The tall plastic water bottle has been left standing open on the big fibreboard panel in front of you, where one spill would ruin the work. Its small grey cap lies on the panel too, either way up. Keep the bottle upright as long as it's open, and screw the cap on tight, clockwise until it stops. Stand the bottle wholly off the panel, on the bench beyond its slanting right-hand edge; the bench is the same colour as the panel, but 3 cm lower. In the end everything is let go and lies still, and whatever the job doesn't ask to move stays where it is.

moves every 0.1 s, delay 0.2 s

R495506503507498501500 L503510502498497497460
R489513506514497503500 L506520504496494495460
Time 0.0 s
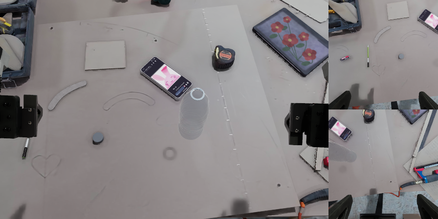C565 R570629300501589546600502495094 L435628304500587549600503495094

R480520511526493505500 L512537509492488491477
R473515519539489506500 L516545514492484489500
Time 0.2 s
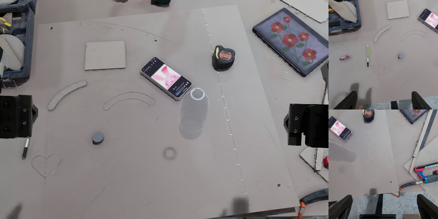C565 R570632300501589545600502495094 L435629303501588547600502496065

R469510528547486507500 L517550518491480488500
R467504536551483507500 L516552520491477488500
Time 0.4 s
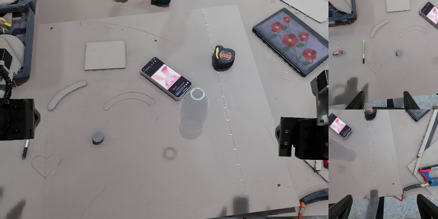C565 R569638298499588548600503496094 L436634303502590543600499498054

R465499540550481507500 L515551522491475489500
R464496539548479506500 L515551522492474491500
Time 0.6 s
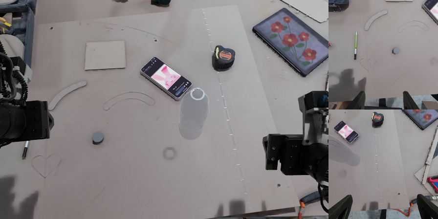C565 R564648298493576565600507503094 L441645305505594534599492508053

R463491536545477506500 L515551521492473492500
R463489533543476506500 L516552520492472493500
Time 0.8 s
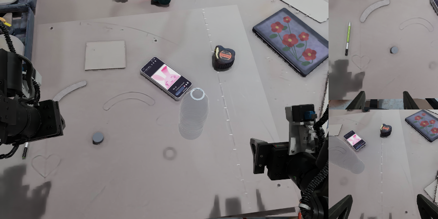C565 R560656302485563576599510512094 L444654307506596528597488519053

R462488530539475506500 L516552520491471495500
R461490527534474506500 L516553520491471496500
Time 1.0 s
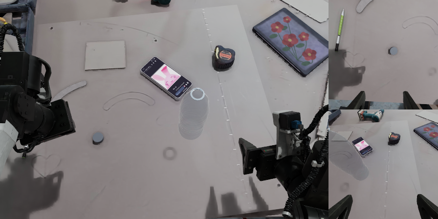C565 R555662306476551583597510522094 L446663309506597522594487531053

R460493524530473506500 L516554520492471497500
R461492521528472506500 L516555518492471498500
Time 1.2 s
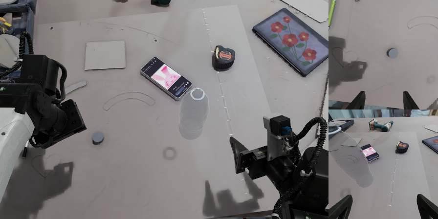C565 R552665308469541586595510530094 L449669311506598518591487540053

R463488517528474505500 L514551516493473499500
R465486514528475504500 L513547515494474500500
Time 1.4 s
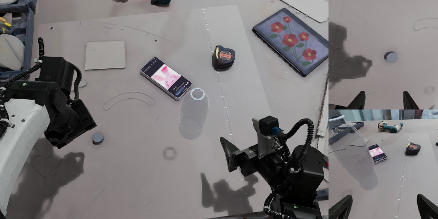C565 R546673313455534583589513543094 L452681314505599511583489555053

R471482509526479503500 L509536511496479501500
R476481505522482502500 L507528508497482501500
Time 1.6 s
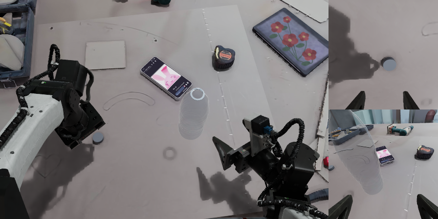C565 R543676315447529580585514551094 L454687316505600508578491562053

R483475503519487501500 L503516504498488501500
R488475502515491500500 L501509501499492501500
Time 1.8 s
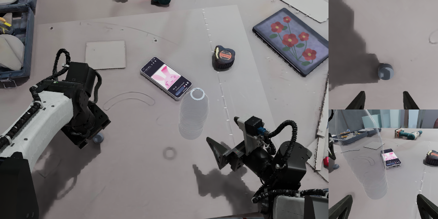C565 R538679317438521576579511561094 L457695319504600506570493572053

R491479503512493500500 L499505498498495502500
R493484503508495500500 L499504497498497502500
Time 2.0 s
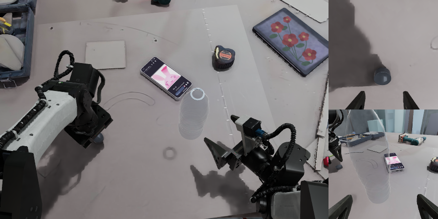C565 R536678317435516574576507565094 L458696320504600506566493575053

R494487503507495501500 L499505496497498502500
R494488502505496501500 L499505495497499502500
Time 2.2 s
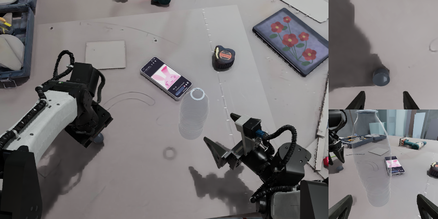C565 R536676317434514574575505566094 L458697320504600507564492576053

R495491502504496501500 L499504496
R497495501502498500500 L499503497
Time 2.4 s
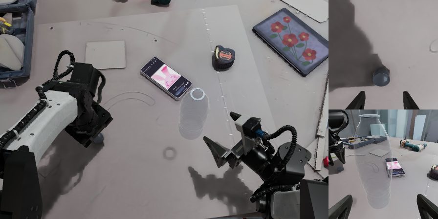C565 R536675318433512573574503567094 L457697320503600507564493577053

R498497500 L500501498
hold
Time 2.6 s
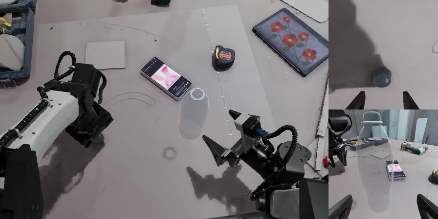C565 R535673318432510572573502568094 L457697320503600506563494577053

hold
hold
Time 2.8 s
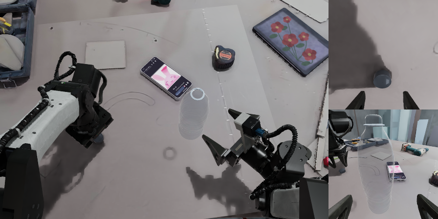C565 R535673318431509572572501569094 L457698320502600506563494577053

hold
hold
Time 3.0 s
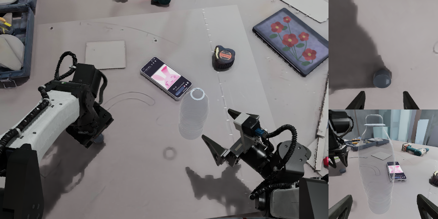C565 R534673318431509571572501570094 L457698320502600506563494577053

R495503504499498500500 L499503499
R489505508499497500500 L499506499498500500500
R479509515499493500500 L499511499496500500500
R473516520498492500500 L498514500496499500500
R473516521498492500500 L498513501496499500500
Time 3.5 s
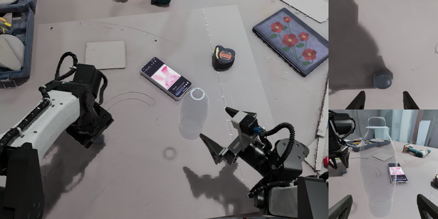C565 R532672319429509569570500572094 L457699320502600504563495577053

R476513520499493500500 L498510504497499500500
R483509516499495500500 L499506505
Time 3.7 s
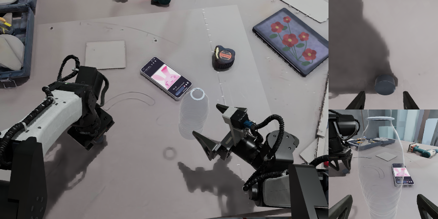C565 R527675322425510565565502576094 L457702319501600501563499577053

R487510513499496500500 L499503507
R493510506 L500498508
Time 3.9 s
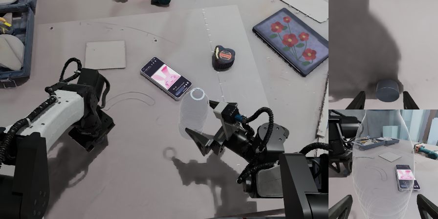C565 R523676325422510562562502578094 L457704318501600498563501577053

R497511502497499500500 L500498508
R500509500 L500498508
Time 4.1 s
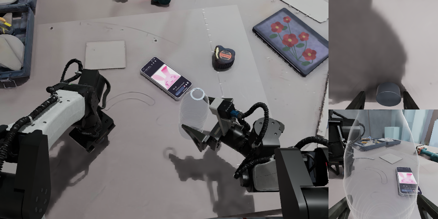C565 R521676328420509560560501580094 L457705318501600497563502577053

R500508500 L499498508
R500508500 L499498508
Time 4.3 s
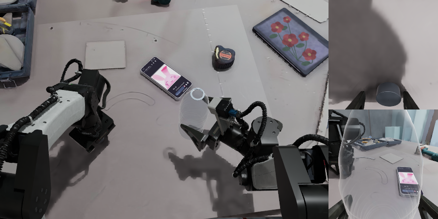C565 R520676328420509560560501580094 L457705318501600497563502577053

R500507500 L500498508
R500504500 L500498508
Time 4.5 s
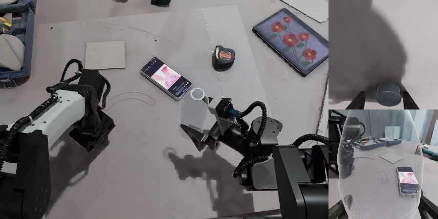C565 R520677328420510559560501580094 L457705318501600497563502577053

L500498507
L500498505
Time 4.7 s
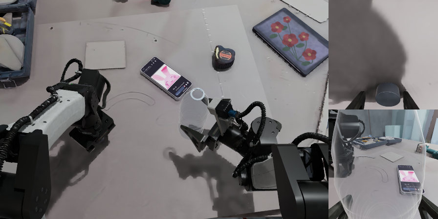C565 R520678328420510559560502580094 L457705318501600497563502577053

L500498504
L500498502
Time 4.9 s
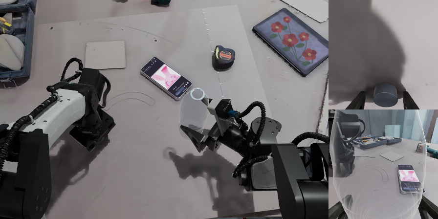C565 R520678328420510559560502580094 L457705319501600498563501577053

hold
hold
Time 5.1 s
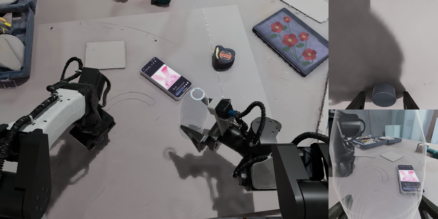C565 R520678328420510559560502580094 L457705320501600498563501577053

hold
R500500500500500500460 L498499501
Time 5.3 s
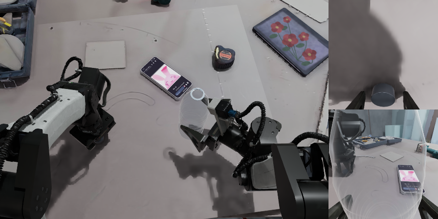C565 R520678328420510559560502580094 L457705320501600499563500577053

R500500500500500500460 L497499501
R500500500500500500460 L498499501
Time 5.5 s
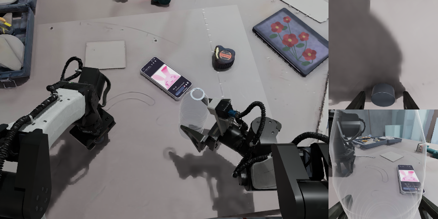C565 R520678328420510559560502580085 L457705320501600499563500577053

R501500501500501500460
R501500501500501500460
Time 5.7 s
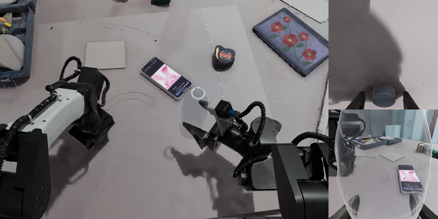C565 R520678328420510559560503580073 L457705320501600499563500578053

R501500501500501500460
L501500500500500500460
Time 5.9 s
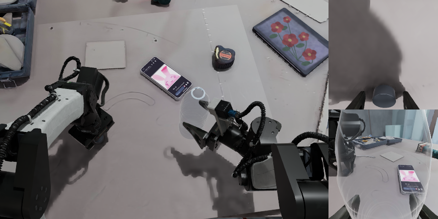C565 R520678328420510559560503580072 L457705320501600499563500578053

L501500500500500500460
L500500500500500500467
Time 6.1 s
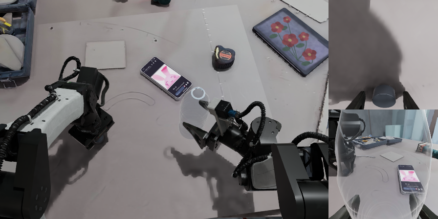C565 R520678328420510559560503580072 L457705320501600499563500578043

L500500499500500500473
L500500499500500500473
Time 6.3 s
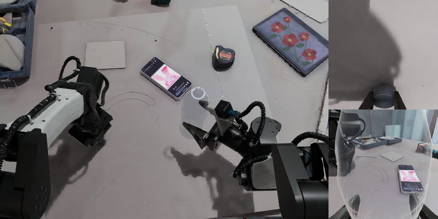C565 R520678328420510559560503580072 L457705320501600499563500578028

L500500499500500500473
hold
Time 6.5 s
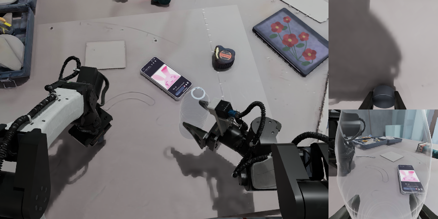C565 R520678328420510559560503580072 L457705320501600499563500578028

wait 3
L501486500504500500490
L501472500508500499490
L511448494511495498490
L522428487512490497490
L533421476507485496490
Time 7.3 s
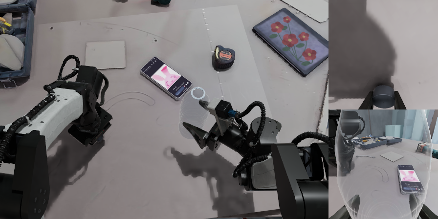C565 R520678328420510559560503580072 L457704321501600500563499578028

L540422467501482495490
R495492496500498500490 L541424465498480494490
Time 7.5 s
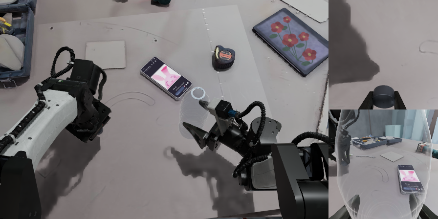C565 R520678328420510559560503580072 L458693322503599511559489580028

R491483493501497499490 L538425462497478494490
R473482481502491498490 L536425459496477493490
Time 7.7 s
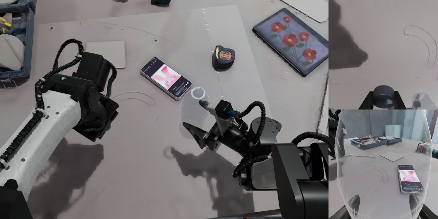C565 R520678328420510559560503580072 L468678320506598517553483583028

R457481469503485497490 L535425457496477492490
R448486460504482497490 L530431458496478492490
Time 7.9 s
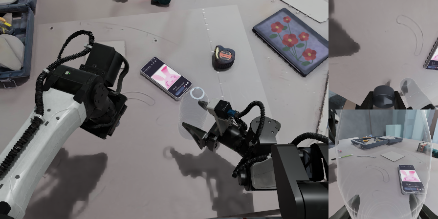C565 R519678327419511558558503581072 L475666317509598519544479587028

R447494456504481496490 L526438459495479493490
R450498456505482495490 L517453463494483495490
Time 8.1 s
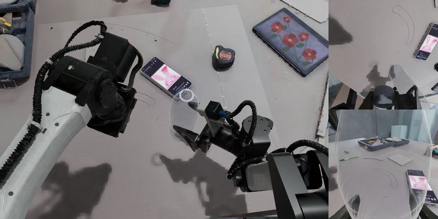C565 R511674323415510551551502586072 L483654314512597522535475590028

R451497458506482495490 L511466469493486496490
R464500468506487497490 L502494477490490501490
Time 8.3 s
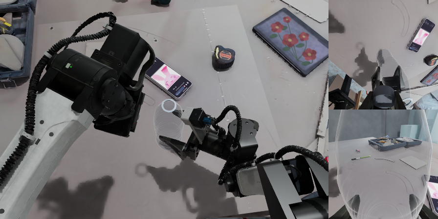C565 R501675316410511541542501591072 L488642310516595525526472592028

R477505478506491498490 L499513484488494504490
R490507489505496498490 L498524488487497507490
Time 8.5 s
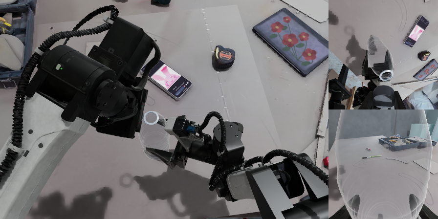C565 R493676310406513531531500595072 L490635307518595526519470594028

R496510495505499499490 L499528490487499507490
R499505497505499499490 L499526490488499507490
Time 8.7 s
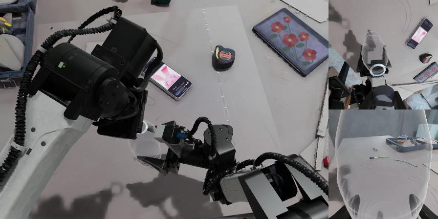C565 R489676306404513526527499596072 L490636306517596524517473595028

R499500497506499500490 L498524489489500506490
R500500497504500499490 L498517489491500505490
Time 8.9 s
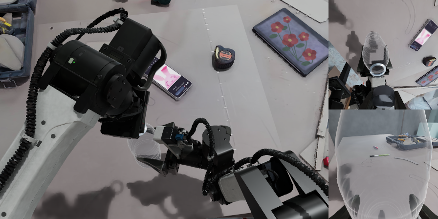C565 R488678306404514526526499596072 L490640307514597520516478596028

R500500497504500499490 L498512488493500504490
R501500497504500499490 L498510489494500504490
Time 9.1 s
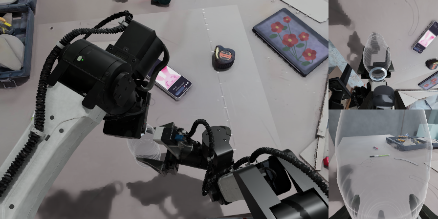C565 R488678306404513526526498597072 L490642307512598517516481597029

R501500497504500499490 L498509489494501503490
R501500497503500499490 L498509489494501504490
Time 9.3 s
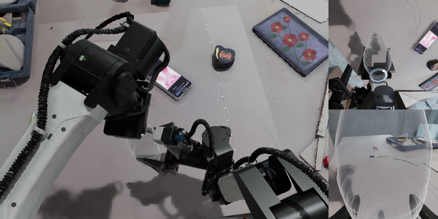C565 R488678306404513526526498597072 L490643307512598517516482597029

R501501498 L498509489494501504490
L498508490495501503490
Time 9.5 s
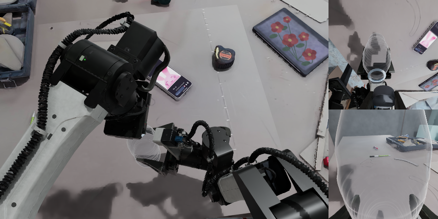C565 R488678306404513526526496597072 L490643307512598516516482597029

L498506493496500502490
L498503495
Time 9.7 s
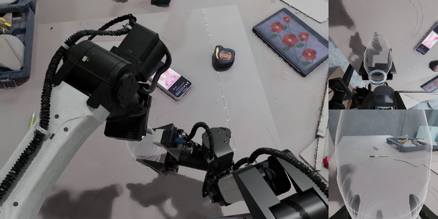C565 R488678305404513526526495597072 L490644305511598514517484597029

L499500497
L499500498
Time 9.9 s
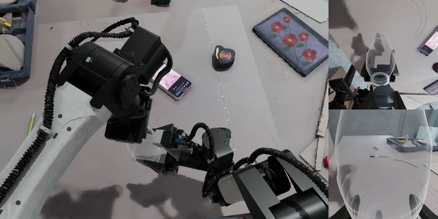C565 R488678305404513526525494597072 L490645305510599513517486598029

L499500498
L499500498
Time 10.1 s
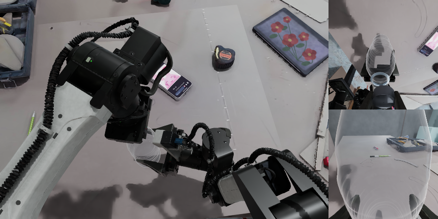C565 R488678305404513526525494597072 L490645305510599512517486598029

L499500497
L499500498
L498500498
L498500498
L498500498
L498500498
L499502496
R500501500 L499503495498501501490
L499507495497501502490
R500500500500500500490 L500510496497501502490
L500512496496500503490
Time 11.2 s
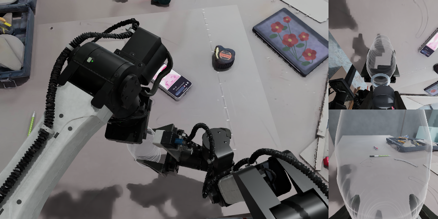C565 R488678305404513526526494596072 L490645304509599512516487598029

L500513498496500503490
L501510500497500502490
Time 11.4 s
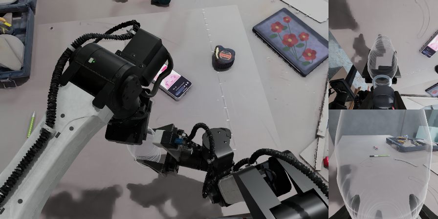C565 R488678305404513527526494596072 L490647304508599510517489598029

L501508500497500502490
L501507500
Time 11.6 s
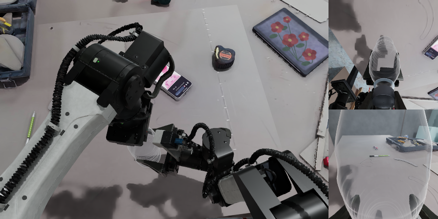C565 R488678305404513527526494596072 L490648303507599508517491598029

L501506500
L501506500
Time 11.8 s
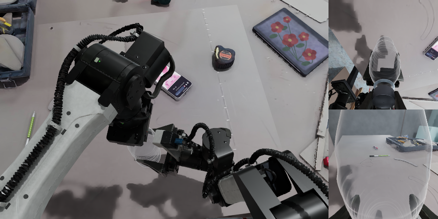C565 R488678305404513527526494596072 L490648304507599508517491598029

L501506500
L501506500
L501506500
L501506500
L501506500
L501506500
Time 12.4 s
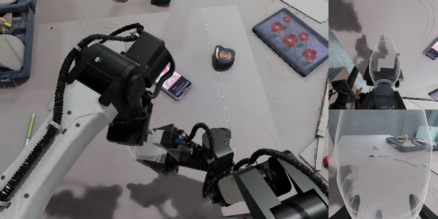C565 R488678305405513527526494596072 L490648304507599508517491598029

L501506500
L501506500
L501506500
L501506500
L501507500499520503490
L501508500499540505490
L501508500500557506490
L500508500501567506490
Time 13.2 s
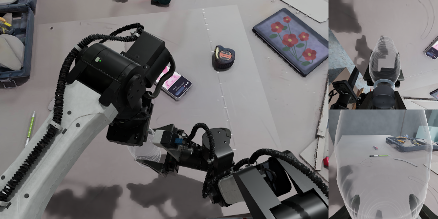C565 R488678305405513527526494596072 L490648303507599508523491597029

L500508500501572507490
L500508500501574507490
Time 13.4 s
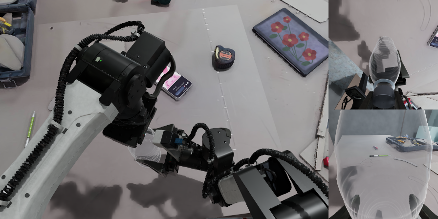C565 R488678305405513527526494596072 L490648303506600507547491588029

L500507500501555505490
L500505499500535503490
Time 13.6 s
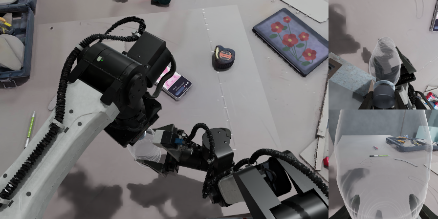C565 R488678305405513527526494596072 L490649303505600506573492568029

L500504499500519502490
L500504499500511501490
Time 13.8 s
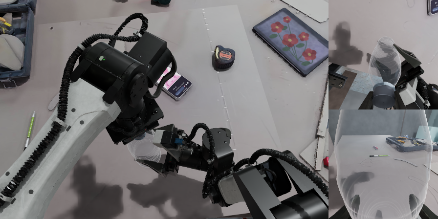C565 R488678305405513527526494596072 L490650302505600505588493547029

L499504499499507501490
L499504499499506501490
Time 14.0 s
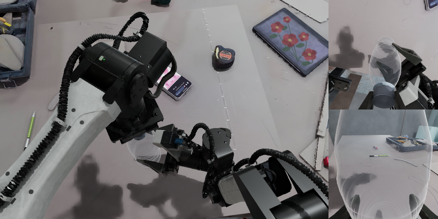C565 R488678305405513527526494596072 L490650302505600505591494540029

L499504499499505501490
L499504499499503501490
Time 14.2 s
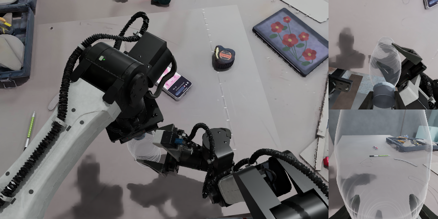C565 R488678305405513527526494596072 L490650302505600505592494538029

L500504499
L500504500
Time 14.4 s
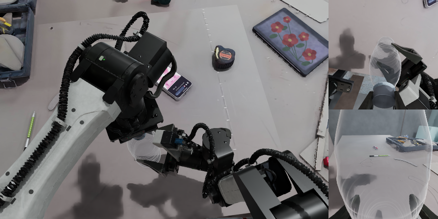C565 R488678305405513527526494596072 L490650302505600505593494536029

L499504499
L499504499
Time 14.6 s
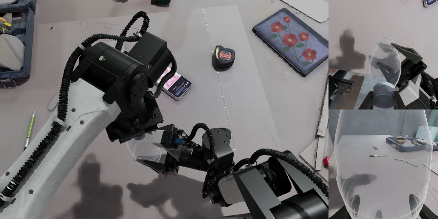C565 R488678305405513527526494596072 L490650302505600505593494535029

L500504499
L500504500500522502490
L500504500501543504490
L500504500502560505490
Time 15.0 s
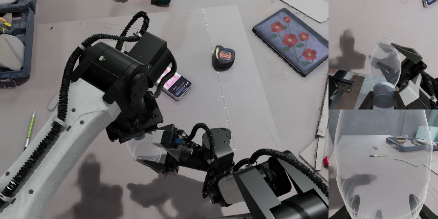C565 R488678305405513527526494596072 L490650302505600505594494533029

L500503500502569505490
L500503500502574506490
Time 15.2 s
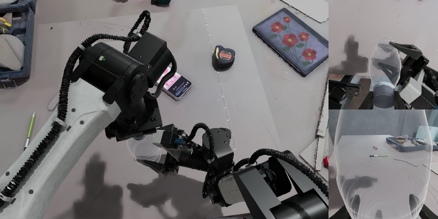C565 R488678305405513527526494596072 L490650302504600505599495514029

L500504500502577506490
L499504500503578506490
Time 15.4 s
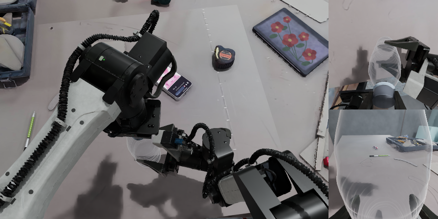C565 R488678305405513527526494596072 L490650301504600505598497481029

L499503500503578506490
L499504500502579506490
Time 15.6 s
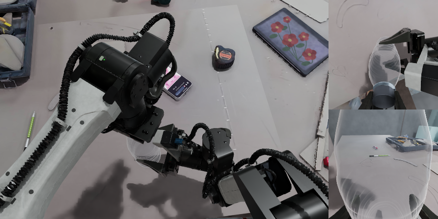C565 R488678305405513527526494596072 L489650301504600505585500447029

L499504499502581506490
L499503499501565506490
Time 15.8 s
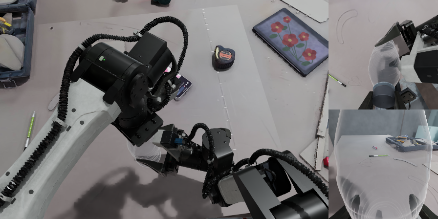C565 R488678306405513527527495596072 L489650301503600506563502423029

R499499498 L499503498501547505490
R499499497 L499503497500534504490
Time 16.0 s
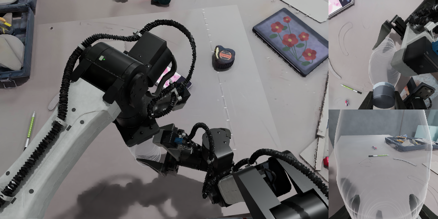C565 R488678306405513528528495596072 L488650302503600506540505408029

R499499497 L499503497499525503490
R499499498 L499503497499519503490
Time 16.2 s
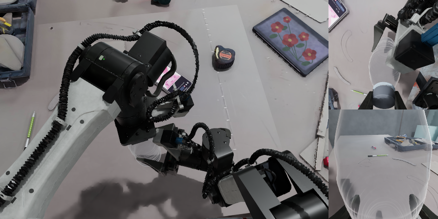C565 R488678306405513529528495596072 L488650302503600507524506403029

R499499497 L499503497499515503490
R499499497 L499503497499512503490
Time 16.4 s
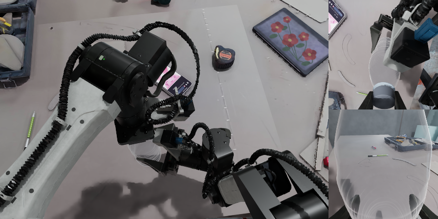C565 R488678306405513529528495596072 L488650302503600507517506402029

R499500497 L499503497499510502490
R499500498 L499503497498508502490
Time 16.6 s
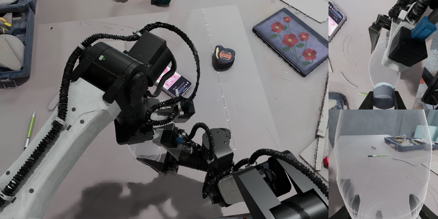C565 R488678306405513529528495596072 L488650302503600507513506401029

R499500498 L498503497498505502490
R499499498 L498503497498503502490
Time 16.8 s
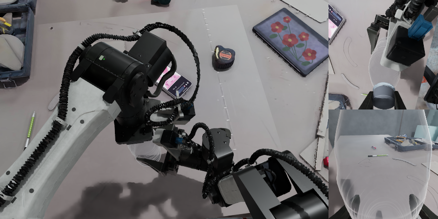C565 R488678306405513529528495596072 L488650302503600507510507401028

R499500498 L499503497498503502490
R499500498 L499502497498503502490
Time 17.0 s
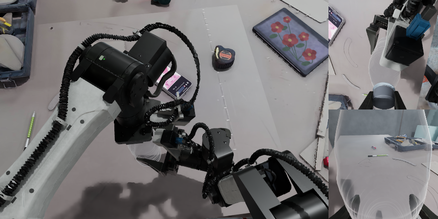C565 R488678306405513529528495596072 L488650302503600507507507400028

L499502497498503502490
R499500498 L499503499500517502490
L500504500501532503490
L500504500501546504490
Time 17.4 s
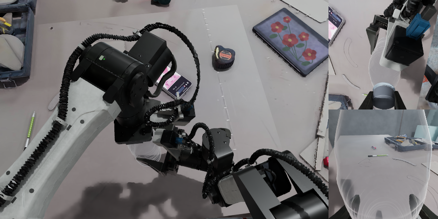C565 R488678306405513529528495596072 L488650302503600507506507400028

L501503500502556504490
L501503500502562505490
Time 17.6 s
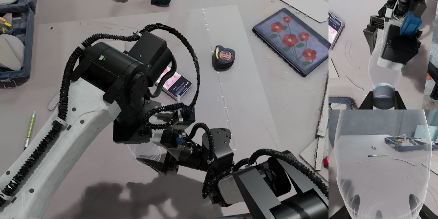C565 R488678306405513529528495596072 L488650302503600507496507400029

L501503500503566505490
L500503501502550504490
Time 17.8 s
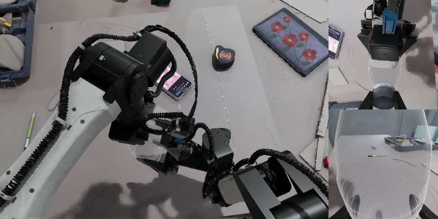C565 R488678306405513529528495596072 L487650303503600507481507402029

L500503502501531503490
L500503501501520502490
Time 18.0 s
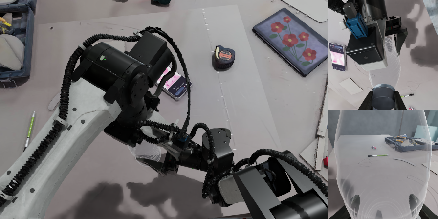C565 R488678306405513528528494596072 L487650303503600507452508412029

L500502501500514501490
L500503501500511501490
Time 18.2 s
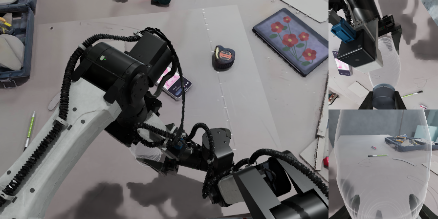C565 R488678306405513528528494596072 L487650303503600507440508421029

L501503501500509501490
L500503502500508501490
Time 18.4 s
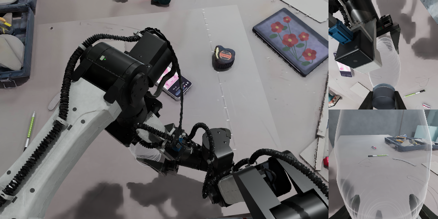C565 R488678306405513528528494596072 L487650303503600507436508423029

L501503502500508501490
L500502502500508501490
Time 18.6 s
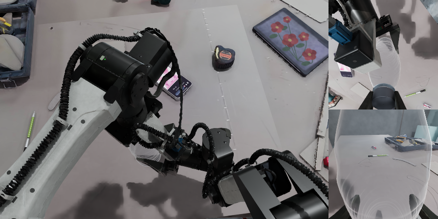C565 R488678306405513528528494596072 L487650303503600507436508424029

L500502502500508501490
L500502501500508501490
L501502502500507501490
L500502502500507501490
L501494502503507499537
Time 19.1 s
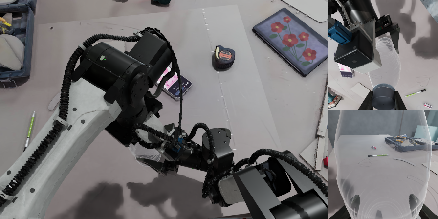C565 R488678306405513528528494596072 L487650303503600507435508424029

L501485502506507497537
L497470503511503494530
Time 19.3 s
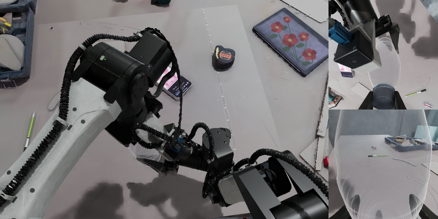C565 R488678306405513528528494596072 L487650303503600507435508425029

R502501509496506500490 L492452503516495490500
R514493517495513500490 L473445502519486488500
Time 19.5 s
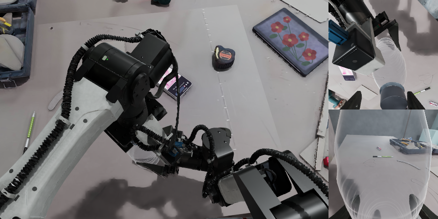C565 R488677303403512521520490597072 L487651303503600506428506431063

R525484521495518501490 L456439500521480488500
R547474529496528502490 L445442499520476488500
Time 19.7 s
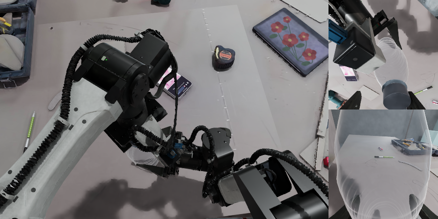C565 R487678303403512520519490598072 L487650303504600508426508433064

R566466536497536503490 L445452498517476490500
R581473543497543503490 L458465498513480493500
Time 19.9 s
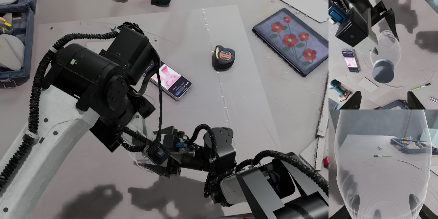C565 R490676303404513523522491597072 L480642303507598516432517429064

R588484545496546504490 L469472499511483494500
R592496545494548504490 L481477499509486494500
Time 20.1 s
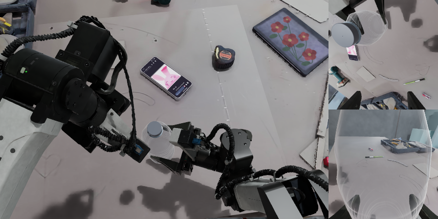C565 R500671307408511537536490593072 L472637302508597523439523424064

R593498543495548505490 L488478498509488494500
R595492543498548505490 L492478498509490494500
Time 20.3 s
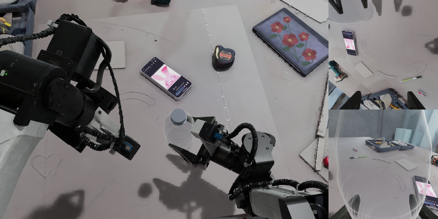C565 R510669311414510550549490587072 L469636303508597524441524423064

R597487542501549505490 L494478498509491494500
R600484541503549505490 L494478498509491494500
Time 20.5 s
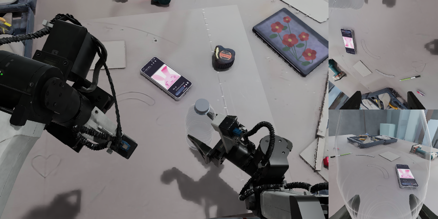C565 R523672317426513566566495575072 L467636303507597524443524422064

R601483540504549505490 L494478498509490494500
R604482541505550504490 L495480499508491495500
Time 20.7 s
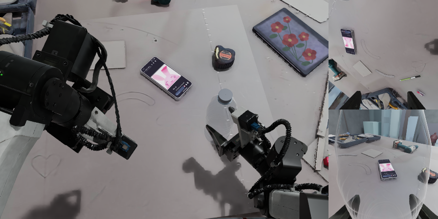C565 R536672322440515579579497561072 L467637302507597524443524422064

R606481543506551504490 L498485501506492495500
R609479541507551504490 L500492505504494497500
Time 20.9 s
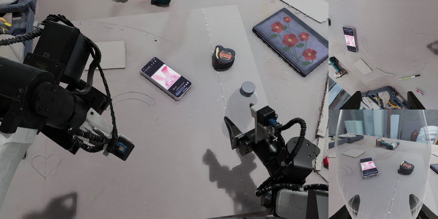C565 R552673327461516591592498540072 L466634301508596527445527421064

R611480538507552504490 L502495507503496498500
R607488532506550504490 L503495507503498498500
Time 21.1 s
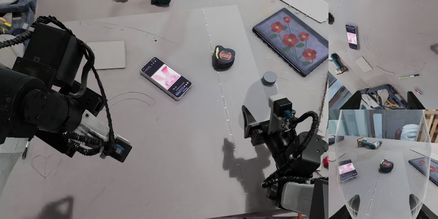C565 R565673334480516597598498521072 L465632300509595529448530420064

R602497527505548504490 L503495506503499499500
R577516515504538504490 L502497506
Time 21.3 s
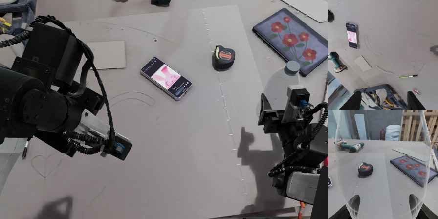C565 R579672340499515599600498501072 L465632300509595530450530419064

R555528504505529503490 L502500505
R536524497507521502490 L502501505
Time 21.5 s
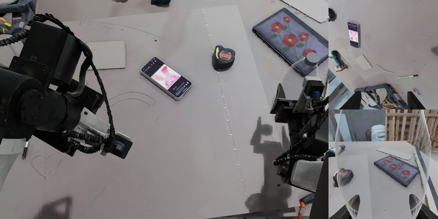C565 R591674345516515598599498485072 L465631301509595531451532419064

R528508497510516501490 L502501505
R525495497510515501490 L502501505
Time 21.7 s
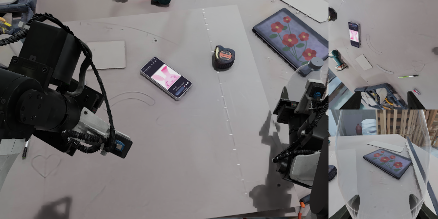C565 R595684346523520595597498477072 L465631301510595531451532419064

R523497496508514502490 L502501504
R523497496506514502490 L501501503
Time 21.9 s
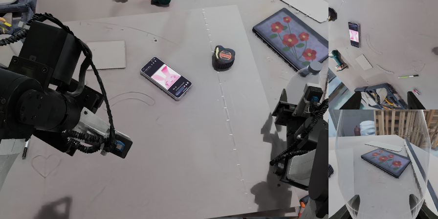C565 R596686346525516596597498475072 L465631301510595531451532419064

R522497496505513502490 L501501503
R522497496504513502490 L501501503
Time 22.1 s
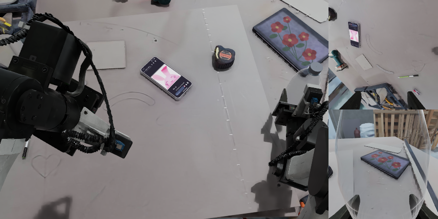C565 R596686346525514596597498475072 L465631301509595531451532419064

R522497495503513503490 L501500502
R522497495503513503490
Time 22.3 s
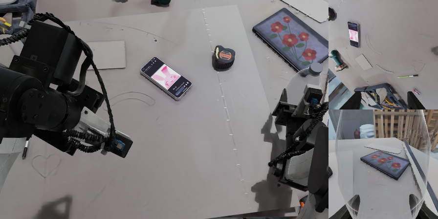C565 R596686346525513596597498475072 L465631301509595531451531419064

R522497495503513503490
R521497496503512502490
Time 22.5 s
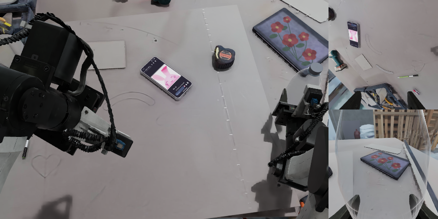C565 R596686346526513596597499474072 L465631301509595531451531418064

R518497496502511501490
R514497496502509500490
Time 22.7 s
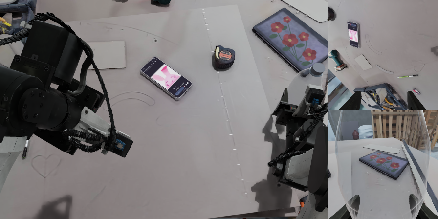C565 R598686346528513595596500472072 L465631301509595531451531418064

R510497497501506500490
R505497498501503500490
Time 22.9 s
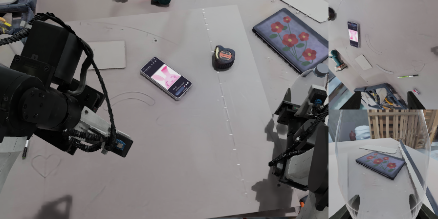C565 R600686346532512594595501468072 L465631301509595531451531419064

R502497499
R499497500
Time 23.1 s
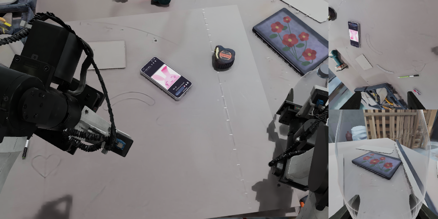C565 R601686346535512593594501465072 L465631301509595531451532419064

R497497501
R497497501
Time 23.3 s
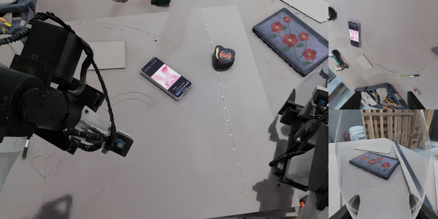C565 R603686345537512592593501463072 L465631302509595531451532419064

R497497501
R497497501
R497497501
R497498501
R497498501
R498498501
R498498501501500499522
R498498501501500499522
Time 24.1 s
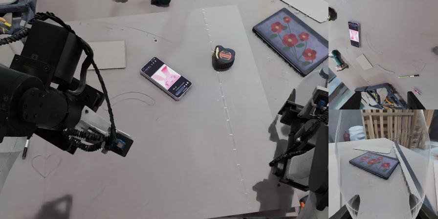C565 R603686345537512592593501463072 L465631302509594531451532419064

R499498500501500499520
hold
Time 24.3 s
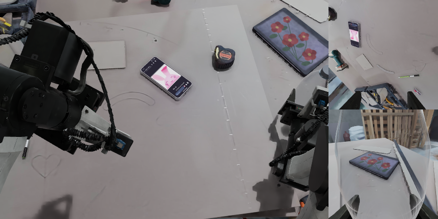C565 R603685345537512592593501463083 L465631302509594531451532419064

hold
R500503500
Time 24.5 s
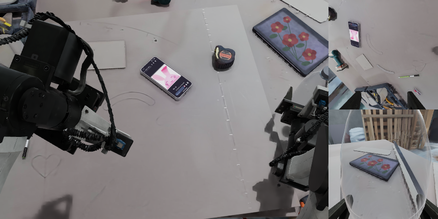C565 R603685345537511592593501463093 L465631302509594531451532419064

R497500493
R494497486498500500500
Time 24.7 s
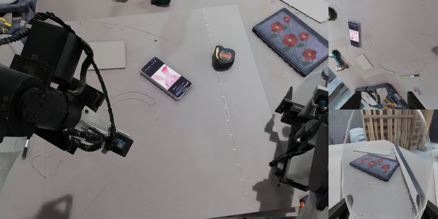C565 R603684345537510592593501463093 L465631302509594531451532419064

R489490472
R485478462
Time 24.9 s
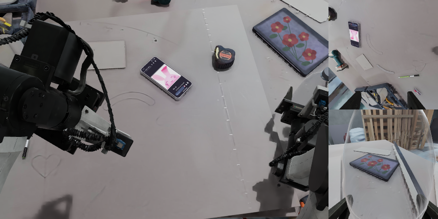C565 R602685344537511592593501463093 L465631302509594531451532419064

R484465460503500499500
R485461462505500498500
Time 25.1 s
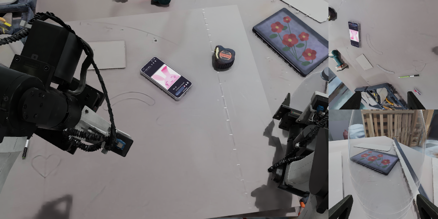C565 R601687341537514592593501463093 L465631302509594531451532419064

R488469470505500498500
R490477476503499499500
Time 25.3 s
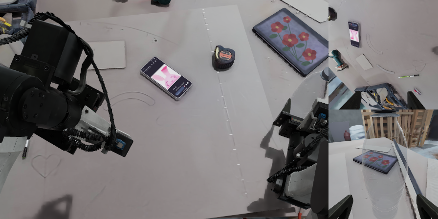C565 R598680333537513592593501463093 L465631302509594531451532419064

R494488486
R496494492
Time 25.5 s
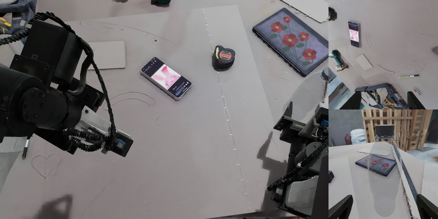C565 R596675328537509592593501463093 L465631302509594531451532419064

R498500496
R498503496
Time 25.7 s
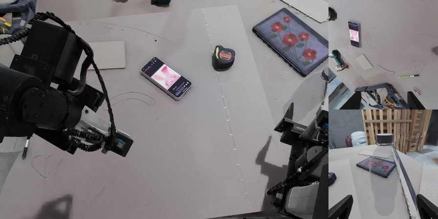C565 R595672327537507593593501463093 L465631302509594531451532419064

R498503496
R498503496
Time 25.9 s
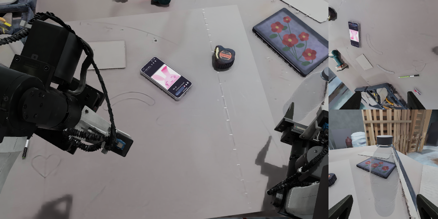C565 R595672326537507593593501463093 L465631302509594531451532419064

R498502497
R499501498
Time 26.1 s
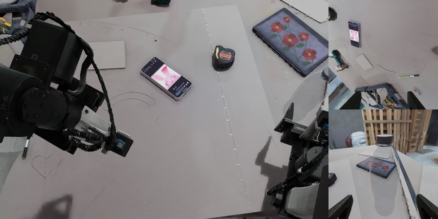C565 R595672326537507593593501463093 L465631302509594531451532419064

R499503499
R499504500
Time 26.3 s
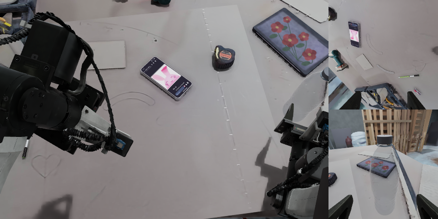C565 R595672326537507593593501463093 L465631302509594531451532419064

R498503500
R499502500
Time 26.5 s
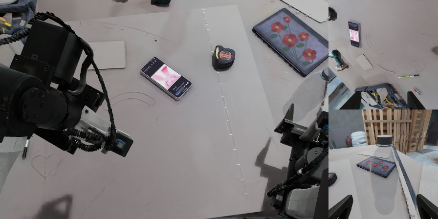C565 R595672326537508593593501463093 L465631302509594531451532419064

hold
hold
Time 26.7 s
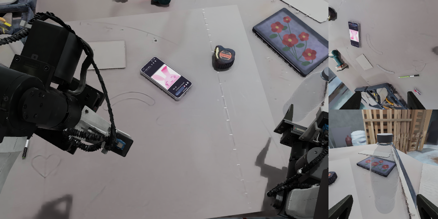C565 R595673325537509592593501463093 L465631302509594531451532419064

hold
hold
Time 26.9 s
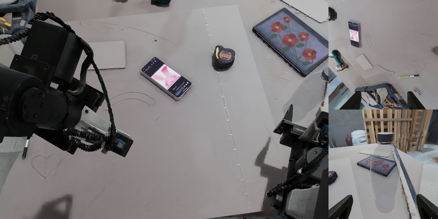C565 R595673325537509593593501463093 L465631302509594531451532419064

hold
hold
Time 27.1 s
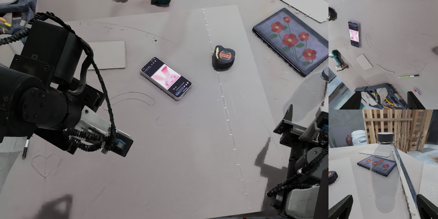C565 R595673325537509593593501463093 L465631302509594531451532419064

hold
hold
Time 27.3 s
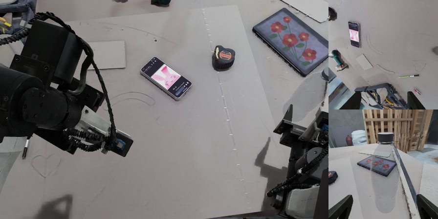C565 R595673325536509593593501463093 L465631302509594531451532419064

hold
hold
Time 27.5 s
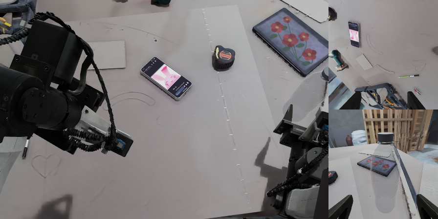C565 R595673325536509593593501463093 L465631302509594531451532419064

hold
hold
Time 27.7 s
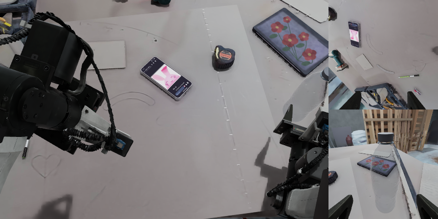C565 R595673325536509593593501463093 L465631302509594531451532419064

hold
hold
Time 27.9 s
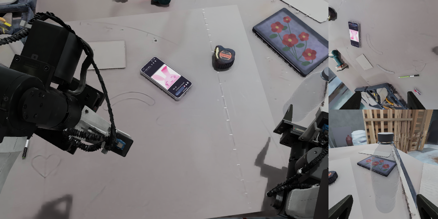C565 R595673325536509593593501463093 L465631302509594531451532419064

done
